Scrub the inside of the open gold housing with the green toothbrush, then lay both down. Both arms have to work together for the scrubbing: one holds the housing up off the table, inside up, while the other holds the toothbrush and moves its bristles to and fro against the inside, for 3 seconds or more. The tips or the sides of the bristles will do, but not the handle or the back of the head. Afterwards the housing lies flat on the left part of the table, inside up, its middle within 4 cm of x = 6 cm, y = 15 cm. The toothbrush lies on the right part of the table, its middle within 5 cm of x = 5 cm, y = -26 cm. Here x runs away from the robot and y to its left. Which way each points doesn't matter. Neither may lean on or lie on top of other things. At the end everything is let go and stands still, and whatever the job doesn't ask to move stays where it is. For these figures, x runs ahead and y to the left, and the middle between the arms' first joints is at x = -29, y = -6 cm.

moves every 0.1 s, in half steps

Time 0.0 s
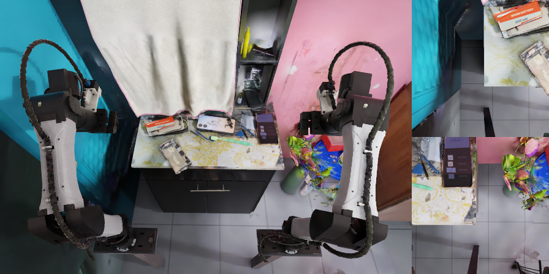C558 R577658359500589546600501499094 L413657362501589545600499499093

R494506505504484504491 L508506499502492502500
R487512509507470505491 L514512501506486501500
R468530521511456509486 L536528501508480501500
R449540533515448511490 L549534504512474503500
R435546540517448511485 L557538507516472503500
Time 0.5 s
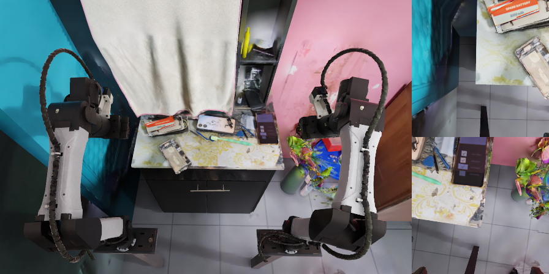C558 R574665362489589545599505515073 L422664361499590544600501502093

R434542546521450510490 L553540513518468502500
R436532546521456510495 L540532517518466502500
R436530548523456510490 L540532519518466502500
R436532548523456510490 L542534518518466500500
R438536544519460510495 L540534517518468500500
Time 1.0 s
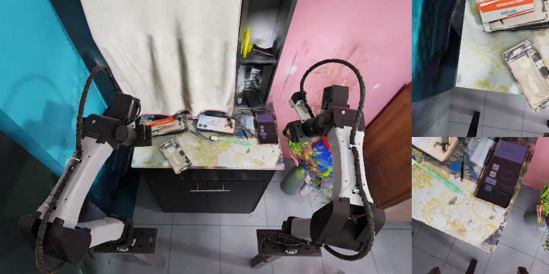C558 R565675368475585547593507537057 L434674361492588546599503511093

R438542546517460511490 L541536514518468500500
R436546548517458511491 L544538516518466500500
R438544544515460511495 L542540516516468501500
R437546542515458511490 L542546518516468503500
R435546542517458513490 L542550518516468503500
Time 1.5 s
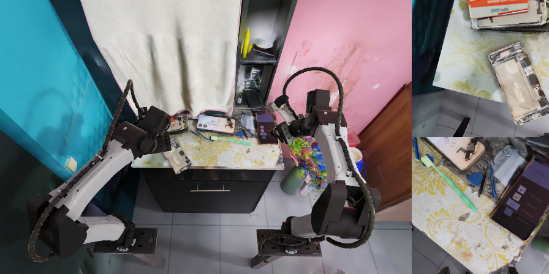C558 R555686376460580544581508558041 L447685361485585550597504523093

R437544538515460513495 L540546517516470503500
R435548536515458513493 L540548517516470501500
R435548536515458513494 L540550517516470501500
R439546532515460513500 L537548513516472503500
R438550530515458513500 L537556513514472503500
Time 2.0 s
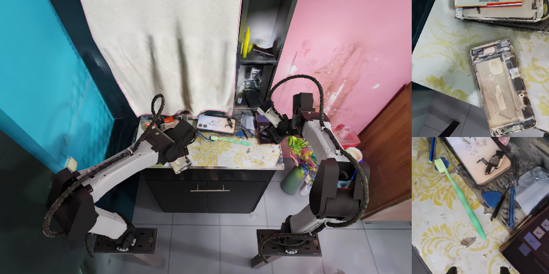C558 R546698383448576539566507575032 L458696363478583551594504534093

R436552528515456513500 L535558513516472503500
R438550526513458513500 L531556513514474503500
R439554519513458515500 L525560514514474503500
R443548517513460515500 L520558516514476503500
R447542515513462515500 L513554515514478505500
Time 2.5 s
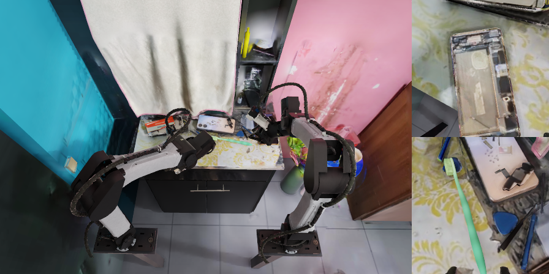C558 R538710388438572531550506586032 L465708364471581552590503544093

R457526508511470513500 L505538510512482505500
R462516505513462513500 L497530508512480505500
R466508507515458515500 L489526509513478507500
R470506505511462515500 L487522507511482507500
R473510492505474514500 L487518507509488507500
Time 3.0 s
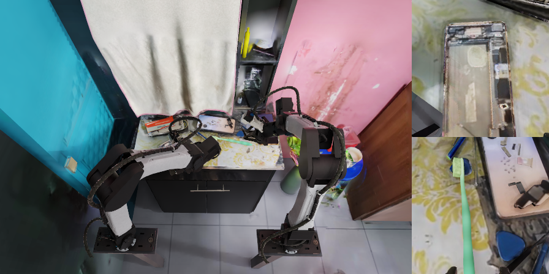C558 R534717391430568523531500595032 L467717366466578552584501554093

R477508486501484510500 L487512507509492507500
R477506488499488510500 L484514505507494507500
R477514490497492508500 L480520504503496510500
R475520488495492509500 L480522502503496510500
R475522488495492509500 L480522502503498510500
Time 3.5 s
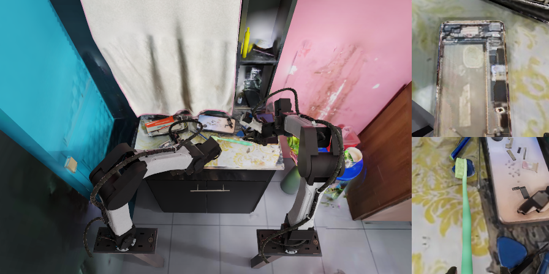C558 R532718392429567522527497596032 L468719367466577553583498555093

R477520486493494509500 L482518502501498510500
R480516484493494509500 L482512502501498510500
R482510483493496509500 L482506502501498510500
R482508483493496509500 L482504502501498510500
R482508483491496509500 L480504500501498512500
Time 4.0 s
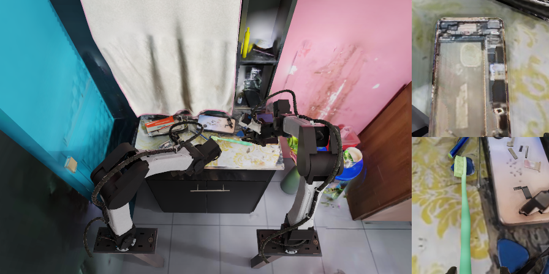C558 R532720392429567522527496596032 L468720367467577554583497555093

R482506483491496509500 L480504500501498512500
R482506483491496509500 L478504498501498512500
R482506483491494509500 L478504498499498512500
R482506483491496509500 L478504498499498512500
R482506483491496509500 L480504498499498512500
R482504483491496509500 L480504500499498512500
R482506483491496509500 L480504500501498512500
R482506483491496509500 L480504500501498512500
R482506481491494509500 L480504500501498512500
R482506481491496509500 L480504498499498512500
R482504481491496509500 L480504498499498512500
R482506481491496509500 L480504498499498512500
R482506481491496509500 L480504500501498512500
R482504481491494509500 L480504500501498512500
R482504481491494509500 L482502500501498510500
R482504481491496509500 L484502499501498508500
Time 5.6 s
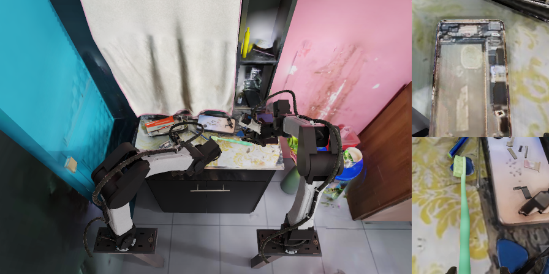C558 R532720392429567523527496596032 L468721367466577554583498555093

R482504481489496509500 L484502499501498508500
R482504481491496509500 L484502499499498508500
R482504481491496509500 L484502499499498508500
R482504481491496509500 L484502499501498508500
R482504481491496509500 L486502499501498508500
R482504481491496509500 L486502497499498508500
R486504483491496507500 L486502497499498508500
R491506487490498505500 L486502497499498508500
R497506490492498503500 L486502497499498508500
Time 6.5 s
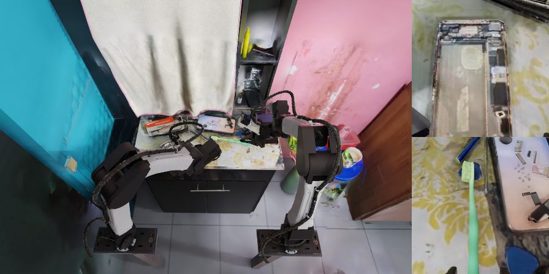C558 R530720390427565520525498597032 L468721367465576554583498555093

R497504494494500503500 L486502497499498508500
R498502496 L486502497499498508500
L486502499499498508500
L488500499501498506500
L490498499
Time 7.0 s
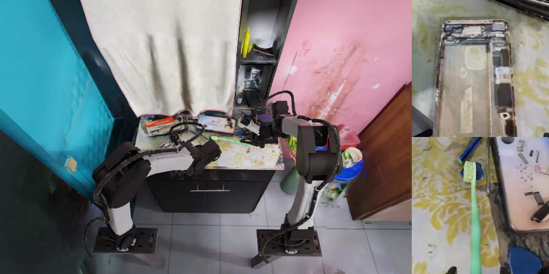C558 R530720390426565519525500597032 L467721367464576554583500556093

L492498501
L492498501
L492498499
L492498499
L494498499
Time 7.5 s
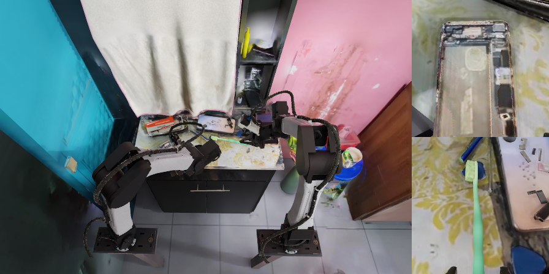C558 R530721389426565518525501597032 L467721367464576554583500556093

L494498499
L494498499
R484510503502496500500 L483512508501496506500
R468524507502492500500 L473526514499494508500
R467534509504494500500 L473536516499496508500
R475534514506496499500 L481540514
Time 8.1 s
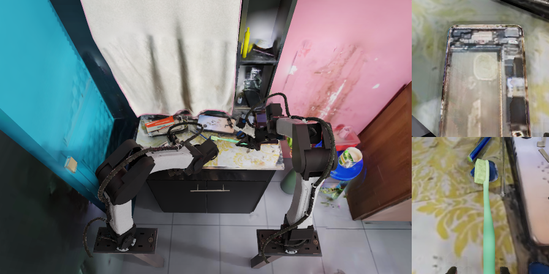C558 R525725388425565514522504598032 L463725369459575552581503559093

R487526517508500499500 L493534511
R493524517508502499500 L499530512
R495524512506502499500 L499524512
R495524509 L499522508
R498520504 L496524502
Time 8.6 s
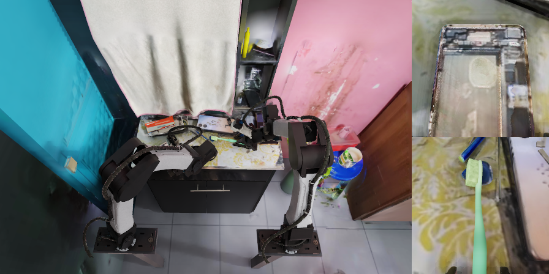C558 R523728391425564515521502598032 L463728371460574554581501559093

R500518500 L496524498
R502518498500502496468 L495522494492502501460
R504518496500502496468 L495522492492502501460
R504518498499502494488 L493522489490502503460
R506518497499502494492 L495522488490502501460
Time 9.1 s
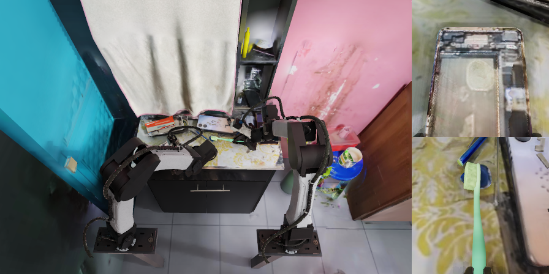C558 R522728391424563516521501598009 L463728372460572556581500559078

R506518497499502494492 L495522488490502501460
R506518497499502494492 L495522488490502501490
R506490497502502502492 L495494488490502501490
R506462497503502510492 L495466488490502501490
R504446496512500505492 L495460488490518501490
R504432498522500500492 L497458492492534501490
R500424498532498495492 L504456500498548496490
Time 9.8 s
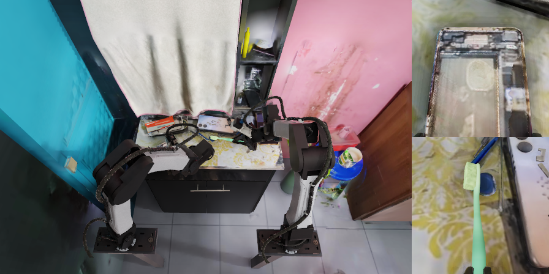C558 R522726390423561516521501598009 L461726370461574554584505554078

R500422502539498490492 L513460507502554496490
R496432502541496486492 L522460516503558494490
R492440501543496482492 L528458522505562491490
R490444503545498482492 L530456525507562489490
R492446503547498482492 L531454527509564489490
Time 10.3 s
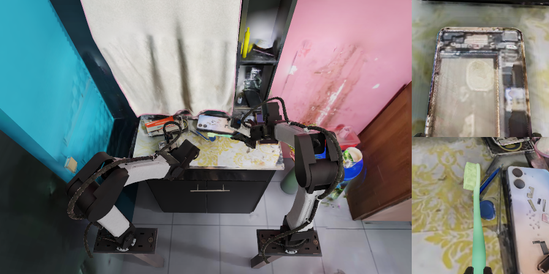C558 R518713387424560525517482597009 L458723368480577560597508523078

R490446503547500482492 L533454527509564489490
R488444505548500480492 L535454527509566489490
R484446505548500480492 L535452527511566487490
R482448506549502482492 L535452527511568487490
R482450506549502482492 L533452527513568487490
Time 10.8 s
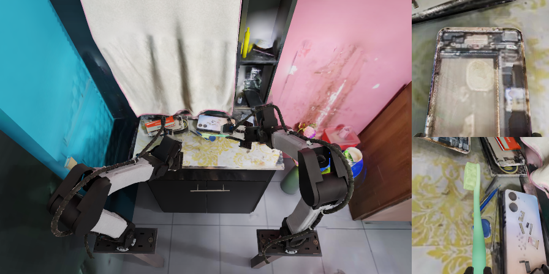C558 R513706384428561533511464592009 L456721370500580560600505493078

R482452506549504482492 L533450527515570487490
R481450508551504483492 L534450525515570485490
R479450508551504483492 L534450525517572484490
R479450508553504483492 L534450525517572484490
R477450510553506485492 L535448527519574484490
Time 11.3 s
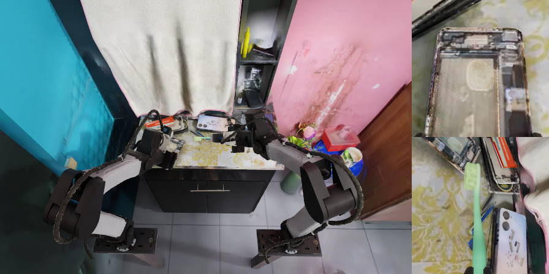C558 R505702379431559542503444583009 L454720372524582553591500459078

R477450512553506485492 L537446527519574484490
R475450514553506485492 L537448529519574486490
R473450516553506487492 L536452523517574486490
R473450514553508487492 L534456517517574486490
R473452516553508489492 L533458513517574484490
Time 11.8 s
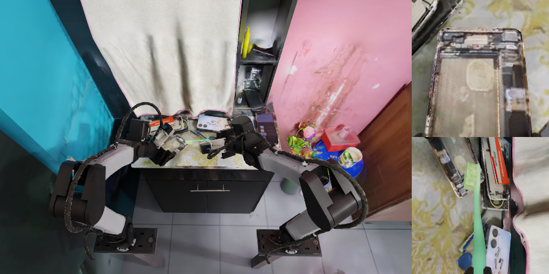C558 R496700376434556550493429570009 L454719375544580540571496430078

R476450518553508491492 L531458511517572484490
R490450525546510494492 L533458509515556485490
R492454527546510494492 L531460505515554485490
R493456529544510494492 L528460503513552485490
R492462523542508496492 L525462506513546485490
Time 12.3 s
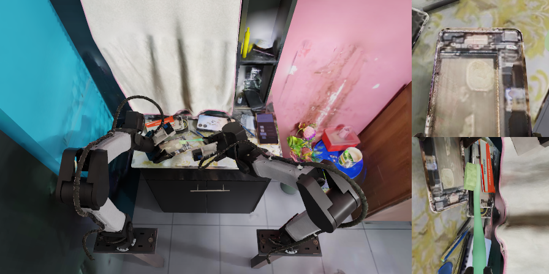C558 R490697375436550559488418556009 L454718376555579526548495412078

R492468525540508494492 L523462506513546485490
R496472524540508494492 L524464502513548483490
R496474524538508495492 L524464504511546483490
R496472524542506494492 L524466502511550483490
R496470524546506494492 L524464498509556483490
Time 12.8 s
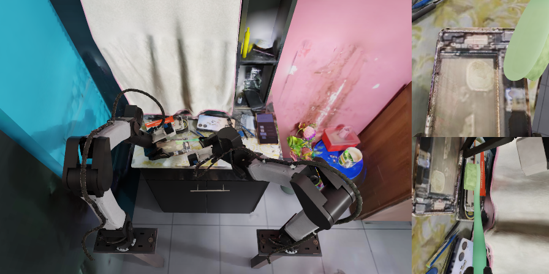C558 R487698375437545564482412544009 L454718377561579511525495403078

R498468524547506492492 L524464498508544481490
R502464524549506492492 L522466494508530481490
R506460526542508496492 L521466492508518481490
R510458523534508501492 L522466496507510483490
R512460521526510504492 L520466504507508483490
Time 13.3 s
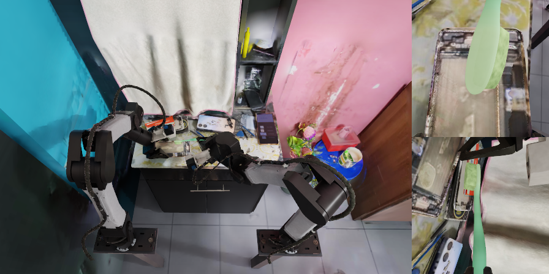C558 R486698376438538568476408530009 L455718376563578503511495401078

R512464519520510504492 L521466506507506483490
R512468517518510504492 L521466508507504483490
R512470517516510505492 L521466510509504483490
R512470517516510505492 L521466510509504483490
R511472515514510503492 L521466510509504483490
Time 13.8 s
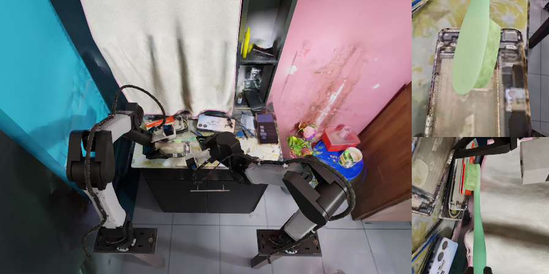C558 R485697376437536569477407528009 L455718376563578502510495401078

R511472515514510503492 L521466510509504483490
R511474515514510503492 L521466510509504483490
R511474515514510503492 L521466510507504483490
R511472515514510503492 L519468510507502483490
R511472515514510503492 L515474509505502488490
R511474515514510503492 L512480505503502490490
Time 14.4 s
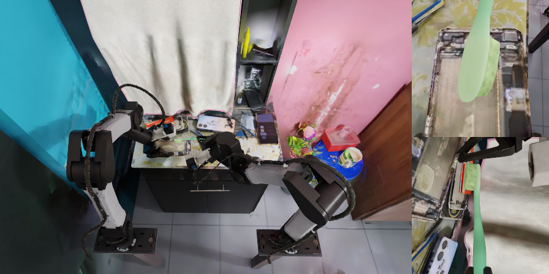C558 R486697376438536569477407528009 L456716376565576503509496400078

R511474515514508503492 L510482505503502490490
R511472515514508503492 L510482505503500490490
R511474515514510503492 L510482503503500492490
R511474515514510505492 L510484503503500492490
R511472515514510505492 L510484503503500492490
R511474515514510505492 L510484503503500492490
R511474515514510503492 L510484503503500492490
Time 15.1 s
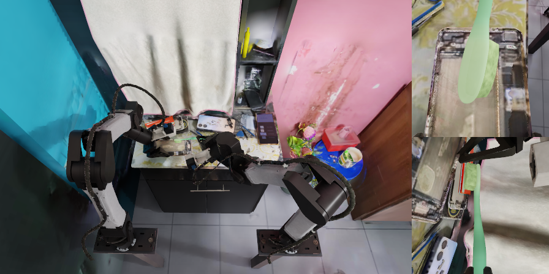C558 R486697376438536569476407527009 L456715376566575503509497400078

R511474515514510503492 L510484503503500492490
R511474515514510503492 L508484503503500492490
R511474515514508503492 L506486503503500494490
R511474515514508505492 L504490502
R509476511512508505492 L502492502
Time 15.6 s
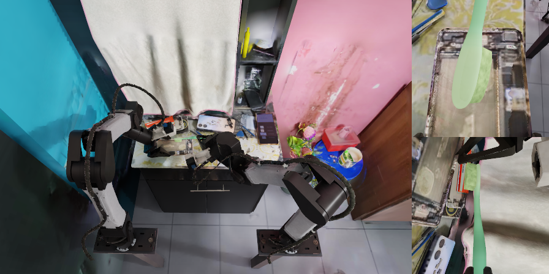C558 R486696377438535570477406526009 L457714376568573503508496400078

R509478511510508503492 L500492502
R509480511510508503492 L500492500
R509480509510506503492 L500494500
R509480509510506503492 L500494502
R507480509510506503492 L500494502
R507496511508506503492 L500494500
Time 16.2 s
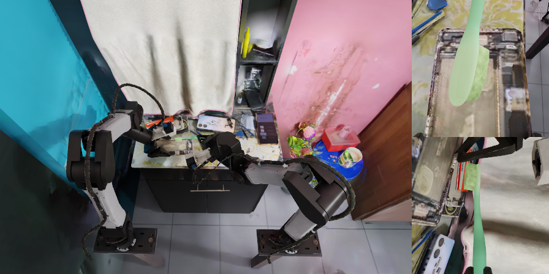C558 R486696377439535571477406526009 L457714376568573503508496400078

R505514512508506503492 L500494500
R503530512508506503492 L500494500
R503536512510506503492 L500494500
R511530509508506501492 L500494500
R521524506506506499492 L500492500
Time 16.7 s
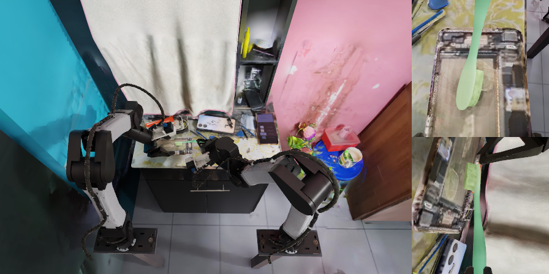C558 R485704378438535571477406526009 L457714377568573503508497400078

R514536499499506492492 L502494500
R503550494495506484492 L502494500
R473548494494506482492 L502494500
R447546493492504483492 L504492498
R459544494492504483492 L506490499
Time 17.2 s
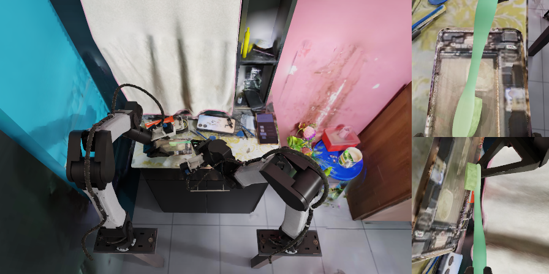C558 R478705377438533571477405523009 L456715377567574504509497400078

R501544494491506485492 L508488499
R540546498491508485492 L508488499
R572544500489508485492 L508488499
R598546499489508485492 L506488499
R606544501489506485492 L506488501
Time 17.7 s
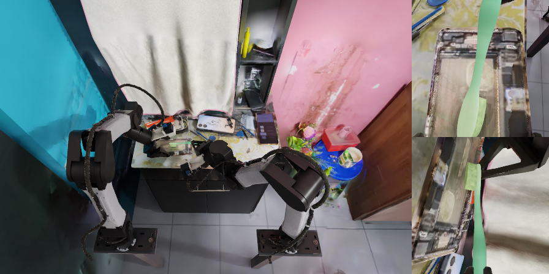C558 R480705376437532571478405524009 L456715376567574503509496400078

R590544500491506485492 L504490502
R570542498491504485492 L504490502
R519540492490502483492 L504490502
R481542490492504481492 L504490502
R479542492492504481492 L504490502
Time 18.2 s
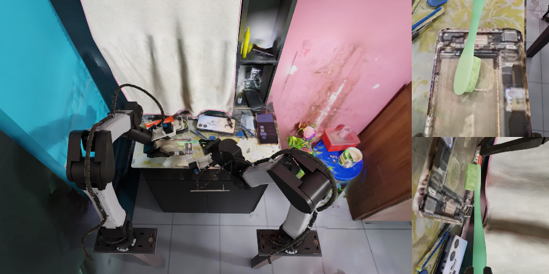C558 R486705377438532572478405524009 L457715376567574503509496400078

R459542494492506483492 L504490502
R451542494492506483492 L506490501
R463542495490506483492 L504490502
R499544494490506483492 L506490501
R540546498489508485492 L504490502
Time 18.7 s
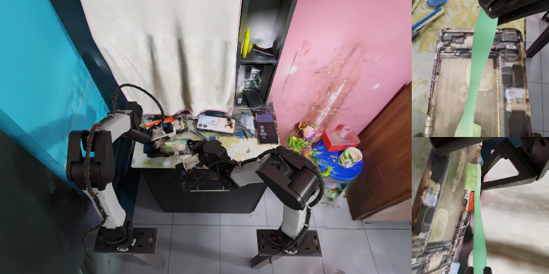C558 R476705377438532571477405522009 L457715376568574503509496400078

R574546499489508485492 L504492502
R600548499489508485492 L504492502
R606546501489506485492 L502492502
R590546500488506483492 L502494504
R572546496488504483492 L500494504
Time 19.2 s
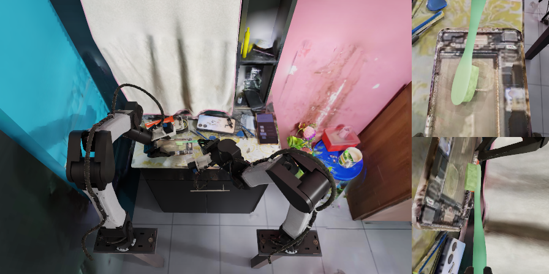C558 R486705378438531572479405524009 L457714376569573503508496400078

R521546492490504481492 L500496504
R483546489490504481492 L498496504
R479546492490506481492 L498496504
R461546491490506481492 L500496504
R453548492490506481492 L500494504
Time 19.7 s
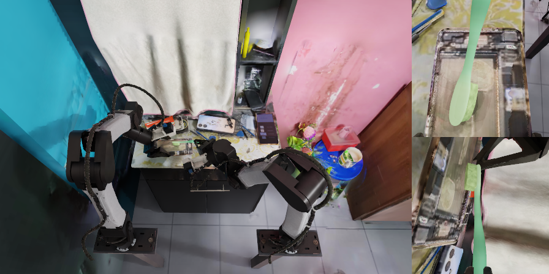C558 R483705377438532572478405523009 L457714376568573503509496400078

R465546493490506483492 L500494504
R502548496490506483492 L502494504
R540548498488508483492 L502494504
R572548500488508483492 L502494504
R598550497489506485492 L502494504
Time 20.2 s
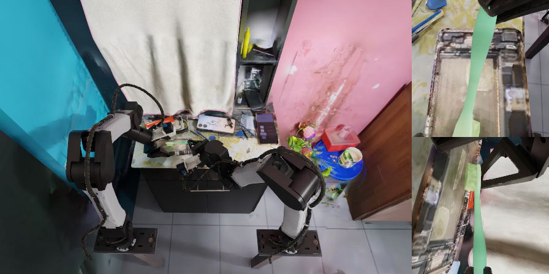C558 R478705377437531571478405523009 L457714376568573503508496400078

R606548499489506485492 L500494504
R592548500488506483492 L500496504
R572546496488504483492 L498496504
R523546492490504481492 L498498504
R483548489490504481492 L498498504
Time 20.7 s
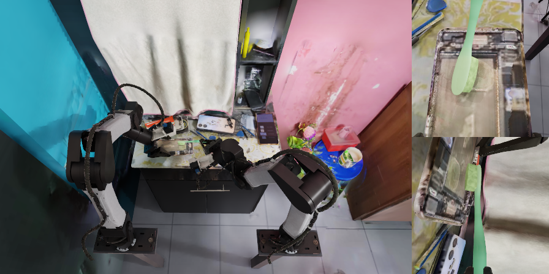C558 R488705378437531571480405524009 L457714376569572503508496400078

R479548492490504481492 L498498504
R461546493490506481492 L498498504
R453548492490506481492 L500496502
R463548491490506481492 L500496502
R501548494488506483492 L500496502
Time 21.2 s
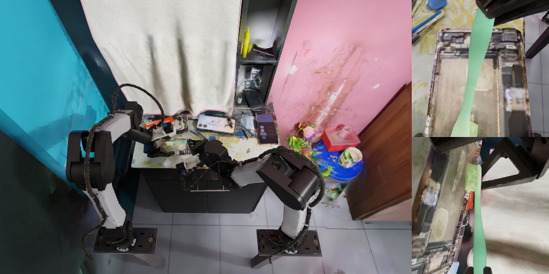C558 R476705377438531572478405522009 L457714376568573503509496400078

R540550498488508483492 L500496502
R574550501488508483492 L500496502
R600550497486506483492 L500496502
R608550498486506483492
R590548498488506483492
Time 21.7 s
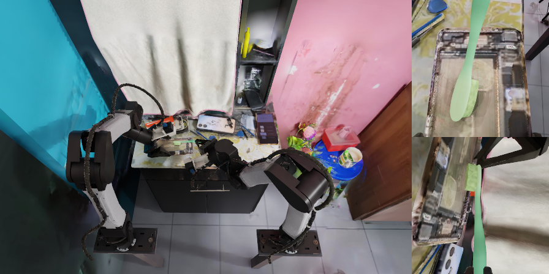C558 R485704378438531572480405523009 L457714376569572503508496400078

R572550496488504481492
R521550490488504481492
R485550489490504479492
R481550492490506479492
R463550491490506481492
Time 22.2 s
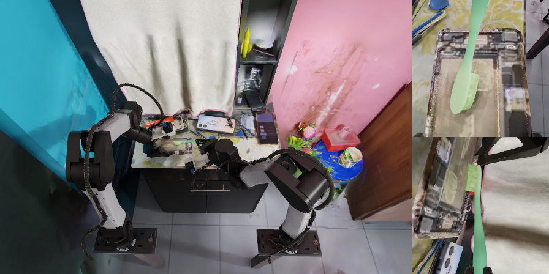C558 R484704378438531572479405523009 L457714376568573504509497400078

R453550490490506481492
R465550493488506481492 L504498502
R501550494488506483492 L506498501
R540550498488508483492 L504498502
R574550499488508483492 L504498502
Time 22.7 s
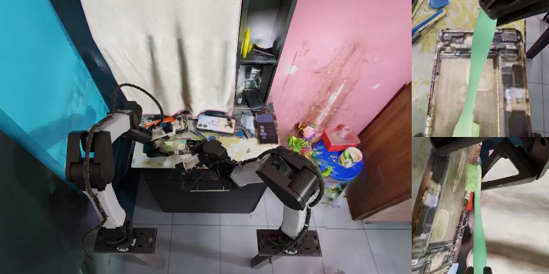C558 R476704377437531572478405522009 L456714376568573504509497400078

R600552497486506483492 L504498502
R608550498486506483492
R592548500488506483492
R572550496488504483492
R521550490488504481492
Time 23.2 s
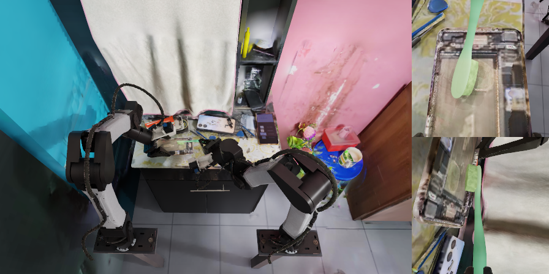C558 R488704378437531572480405523009 L457713376569573503508497400078

R483550487490504479492
R481550492490506479492
R476528498495506486492
R482508504497506492492
R499480508500506496492
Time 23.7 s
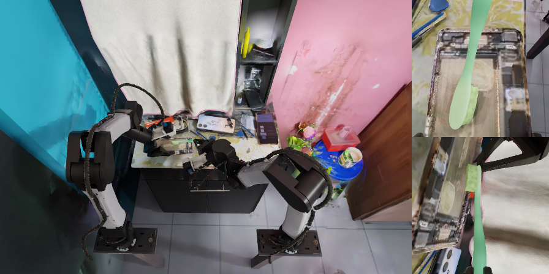C558 R482704378438531572478405523009 L457714377568573504509497400078

R513454511502506500492
R535446511502508500492 L500504498
R547438512502506502492 L498504496
R537446513504506504492 L496508496
R527462512504504502492 L495510494496500504490
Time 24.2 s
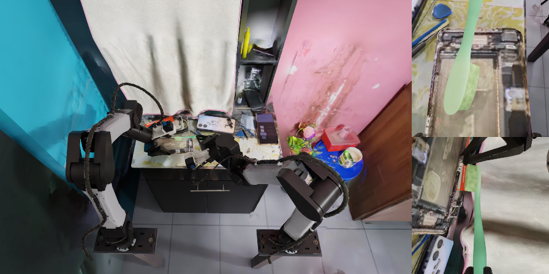C558 R486698378439533572478405524009 L458712377570571505508498400078

R514480505 L495510494496500504490
R510482505 L493510495496500504490
R509474505508502503492 L493510495496500504490
R509472507509504505492 L493510495497500506490
R509470509509504505492 L493512495497500506490
R509470509509504505492 L493512495497500506490
R509470509509504505492 L493512493496500504490
R509470507509504505492 L493512493495500507490
R509470509509504505492 L493512493495500507490
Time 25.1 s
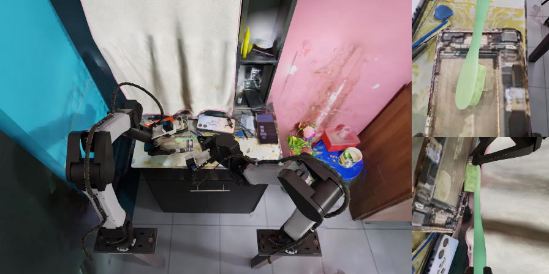C558 R486699378439535571476406526009 L458712378570571505508499400077

R509470507509504505492 L493512493497500506490
R507472507509504505492 L493514493497500506490
R507472507509504505492 L495516492494500505490
R509472507509504505492 L493516491494500505490
R509472507509504505492 L493516491495500507490
R509472507509504505492 L495514490495500507490
R507472507509504505492 L493516491494500505490
R509472507509504505492 L493514493494500505490
R507474507508504503492 L493514493495500507490
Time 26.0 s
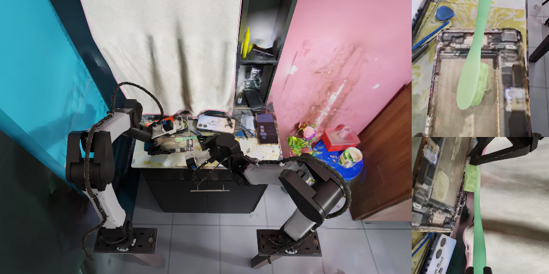C558 R486698377439534572477406525009 L458712378570571505508499400077

R507480507508504503492 L493514493495500507490
R507482507506504503492 L493516493495500507490
R507482507506504503492 L493516491494500505490
R507482507506504503492 L493516491494500505490
R507482507506504503492 L493516491495500507490
R507470507506504503492 L493516491495500507490
R507456507506504503492 L493516491495500507490
R517458507491506507492 L493516491495498507490
R525464508475508512492 L491516491495496507490
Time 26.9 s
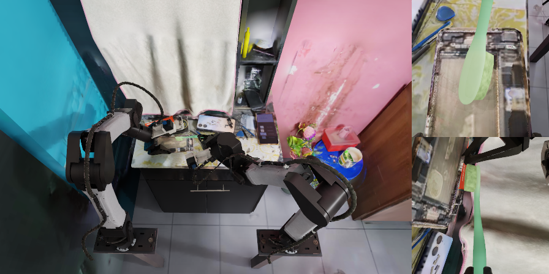C558 R487695377439534572478406527009 L458711378570571505508499400077

R549472510461510517492 L485516491495496507490
R569484504451510518492 L481516490495496507490
R584498495449508519492 L475518488493494507490
R583502489449506519492 L471520489493494507490
R567506484457502516492 L471520489493494509490
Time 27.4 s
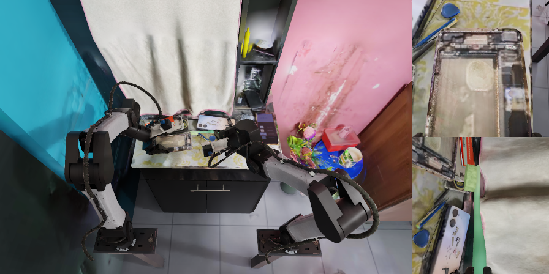C558 R502692380441544568489413548009 L456711379570571507510500401077

R565514480457500516492 L469520487495496509490
R566516480457498516492 L467522485493496509490
R561512483461500515492 L466522483493498509490
R563512480461500517492 L464526483493498509490
R560512479459498518492 L462528483493498509490
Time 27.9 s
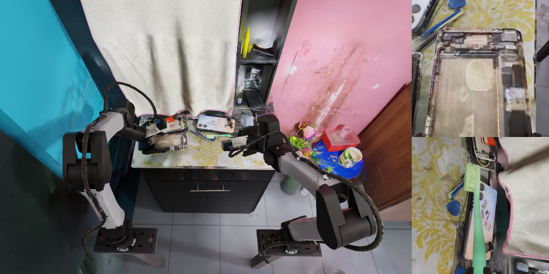C558 R519697378441556558499428569009 L451711380570571510513501401077

R552508479463496517492 L464528483493498509490
R559514481463498517492 L464534481491498509490
R556526477461496517492 L464538481491498509490
R550532477463496515492 L466540481489498509490
R550544477461496515492 L468548479487498507490
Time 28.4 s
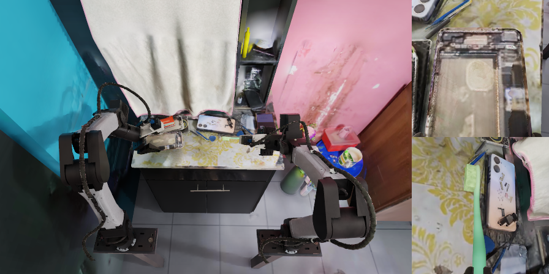C558 R534702377438562548509445583009 L446711381569571513515503401077

R548546476461494517492 L470554477487498507490
R542542478465494517492 L472558476485500507490
R540550478463496517492 L476564476485500507490
R534556477462496519492 L478568478485498507490
R526550480466496519492 L482564478487498509490
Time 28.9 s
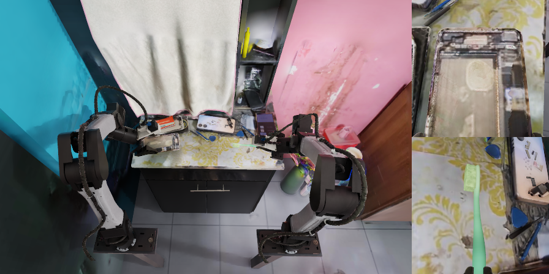C558 R544713375434567535514465593009 L443715380569571513516503401077

R518550478460498520492 L482562480487498509490
R508548479458498522492 L484560483487496509490
R501538484452502524492 L484558483487496509490
R496530480446504525492 L484558481485494509490
R492526479460504522492 L484566481485496509490
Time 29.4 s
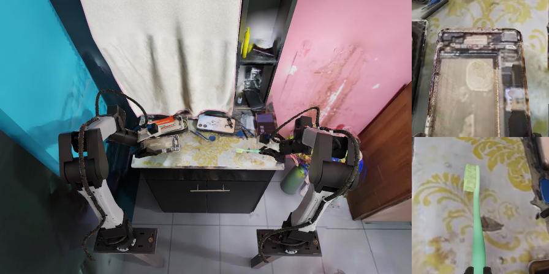C558 R548723375429568520518489598009 L443717380568572514517504401077

R490526479471502517492 L486576481485496509490
R490528477479502514492 L486580481485496507490
R492528481483502512492 L486578479485496507490
R492526483487502511492 L486570481485496509490
R493524485489502509492 L486564483487496509490
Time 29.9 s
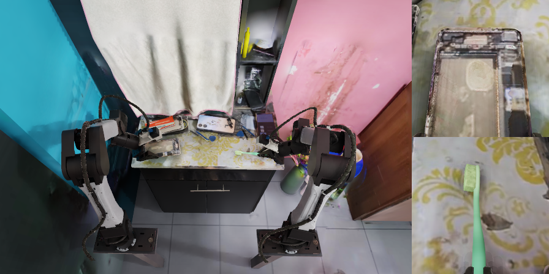C558 R547728375427566517518495598009 L443724380568572514517503402077

R494520482489502509492 L486556481487496509490
R496520482489502507492 L488552479485496507490
R496518480486502505523 L488548477485496507517
R498518478486502505523 L488546477483496508517
R498518478486502505517 L488546475483496508515
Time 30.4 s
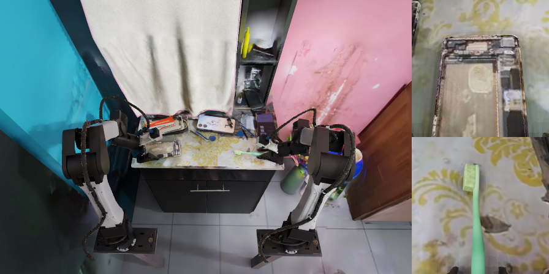C558 R547728375426565518518494598030 L443725381568572515517505402092

R498516478484502505500 L488546475483496508500
R498516478484502503500 L488546475483496508500
R498516478484502503500 L488546473483496508500
R498494478484502503500 L488524473481496508500
R498472478484502503500 L490502473481496508500
R504440476484502503500 L484470473481496508500
R508408481488502503500 L478438478485496507500
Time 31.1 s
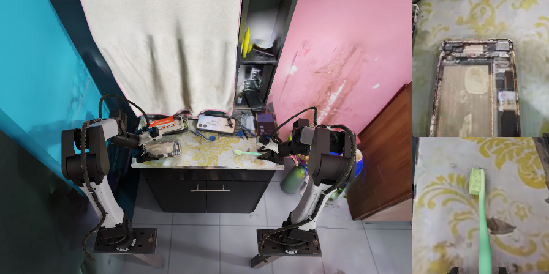C558 R547725374426565516518497598030 L442722380568572514517502402092

R519396484492502503500 L468426477489496509500
R524402478490502503500 L463432471487498507500
R515440469484500503500 L473470464483500508500
R505470465482498506500 L483502465480500506500
R497488468484498505500 L493522464480502506500
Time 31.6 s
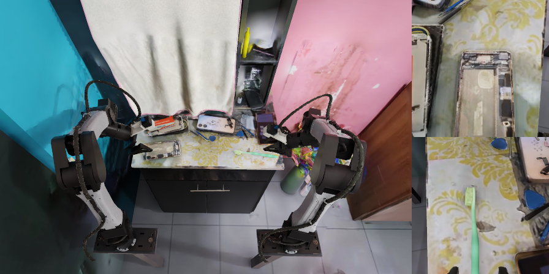C558 R550711374426565518519496598030 L439708380568572516519503402092

R496492474486498503500 L491524471485500507500
R498492482490500503500 L490524477487500507500
R499492484490500503500 L490524479487500507500
R499492484492500503500 L490522479489500507500
R499492484492500503500 L490522481489500507500
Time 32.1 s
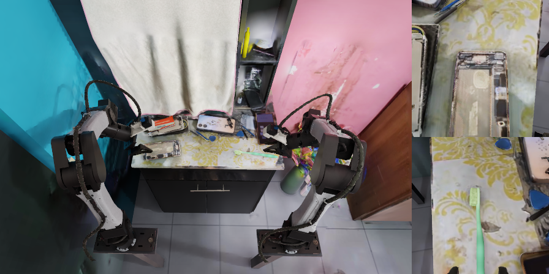C558 R550711374426565516519497598030 L439708379568572514519502402092

R499492486492500503500 L490524481489500507500
R499492484492500503500 L490522481489500507500
R499492486492500503500 L490524481489500507500
R499492486492500503500 L490524481489500507500
R499492486492500503500 L490522481489500507500
R499492484492500503500 L490524481489500507500
R499492484492500503500 L490522481489500507500
R499492488492500503500 L490524481489500507500
R499492488494500503500 L490522481489500507500
R499492490 L490524481489500507500
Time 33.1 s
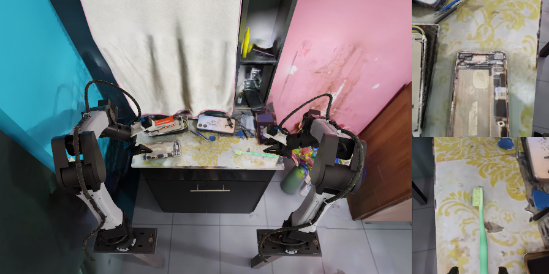C558 R550711373425565515519499598030 L439708379568572514519502402092

R501492492 L490524481489500507500
R501492492 L490522483489500509500
R499492492 L490522483489500509500
R499492492 L490524483489500507500
R501492492 L490524483489500507500
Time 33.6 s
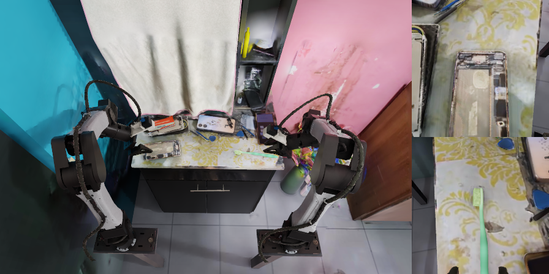C558 R550711373425565515519499598030 L439708379568572514519502402092

R501492492 L490524481489500507500
R499494492 L490524481489500507500
R499492492 L490522483489500507500
R499492492 L490522483489500507500
R501492492 L490522481489500507500
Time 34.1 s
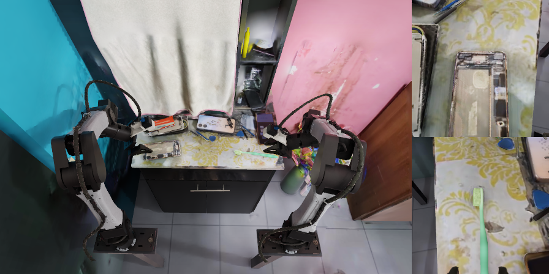C558 R550711373425565515519499598030 L439708379568572514519501402092

R499492492 L490522483489500507500
R499492492 L490522483489500509500
R501492492 L490524483489500509500
R499492492 L490522483489500509500
R499492492 L490522483489500507500
R501492492 L488524483489500509500
R499492492 L490522483491500509500
done
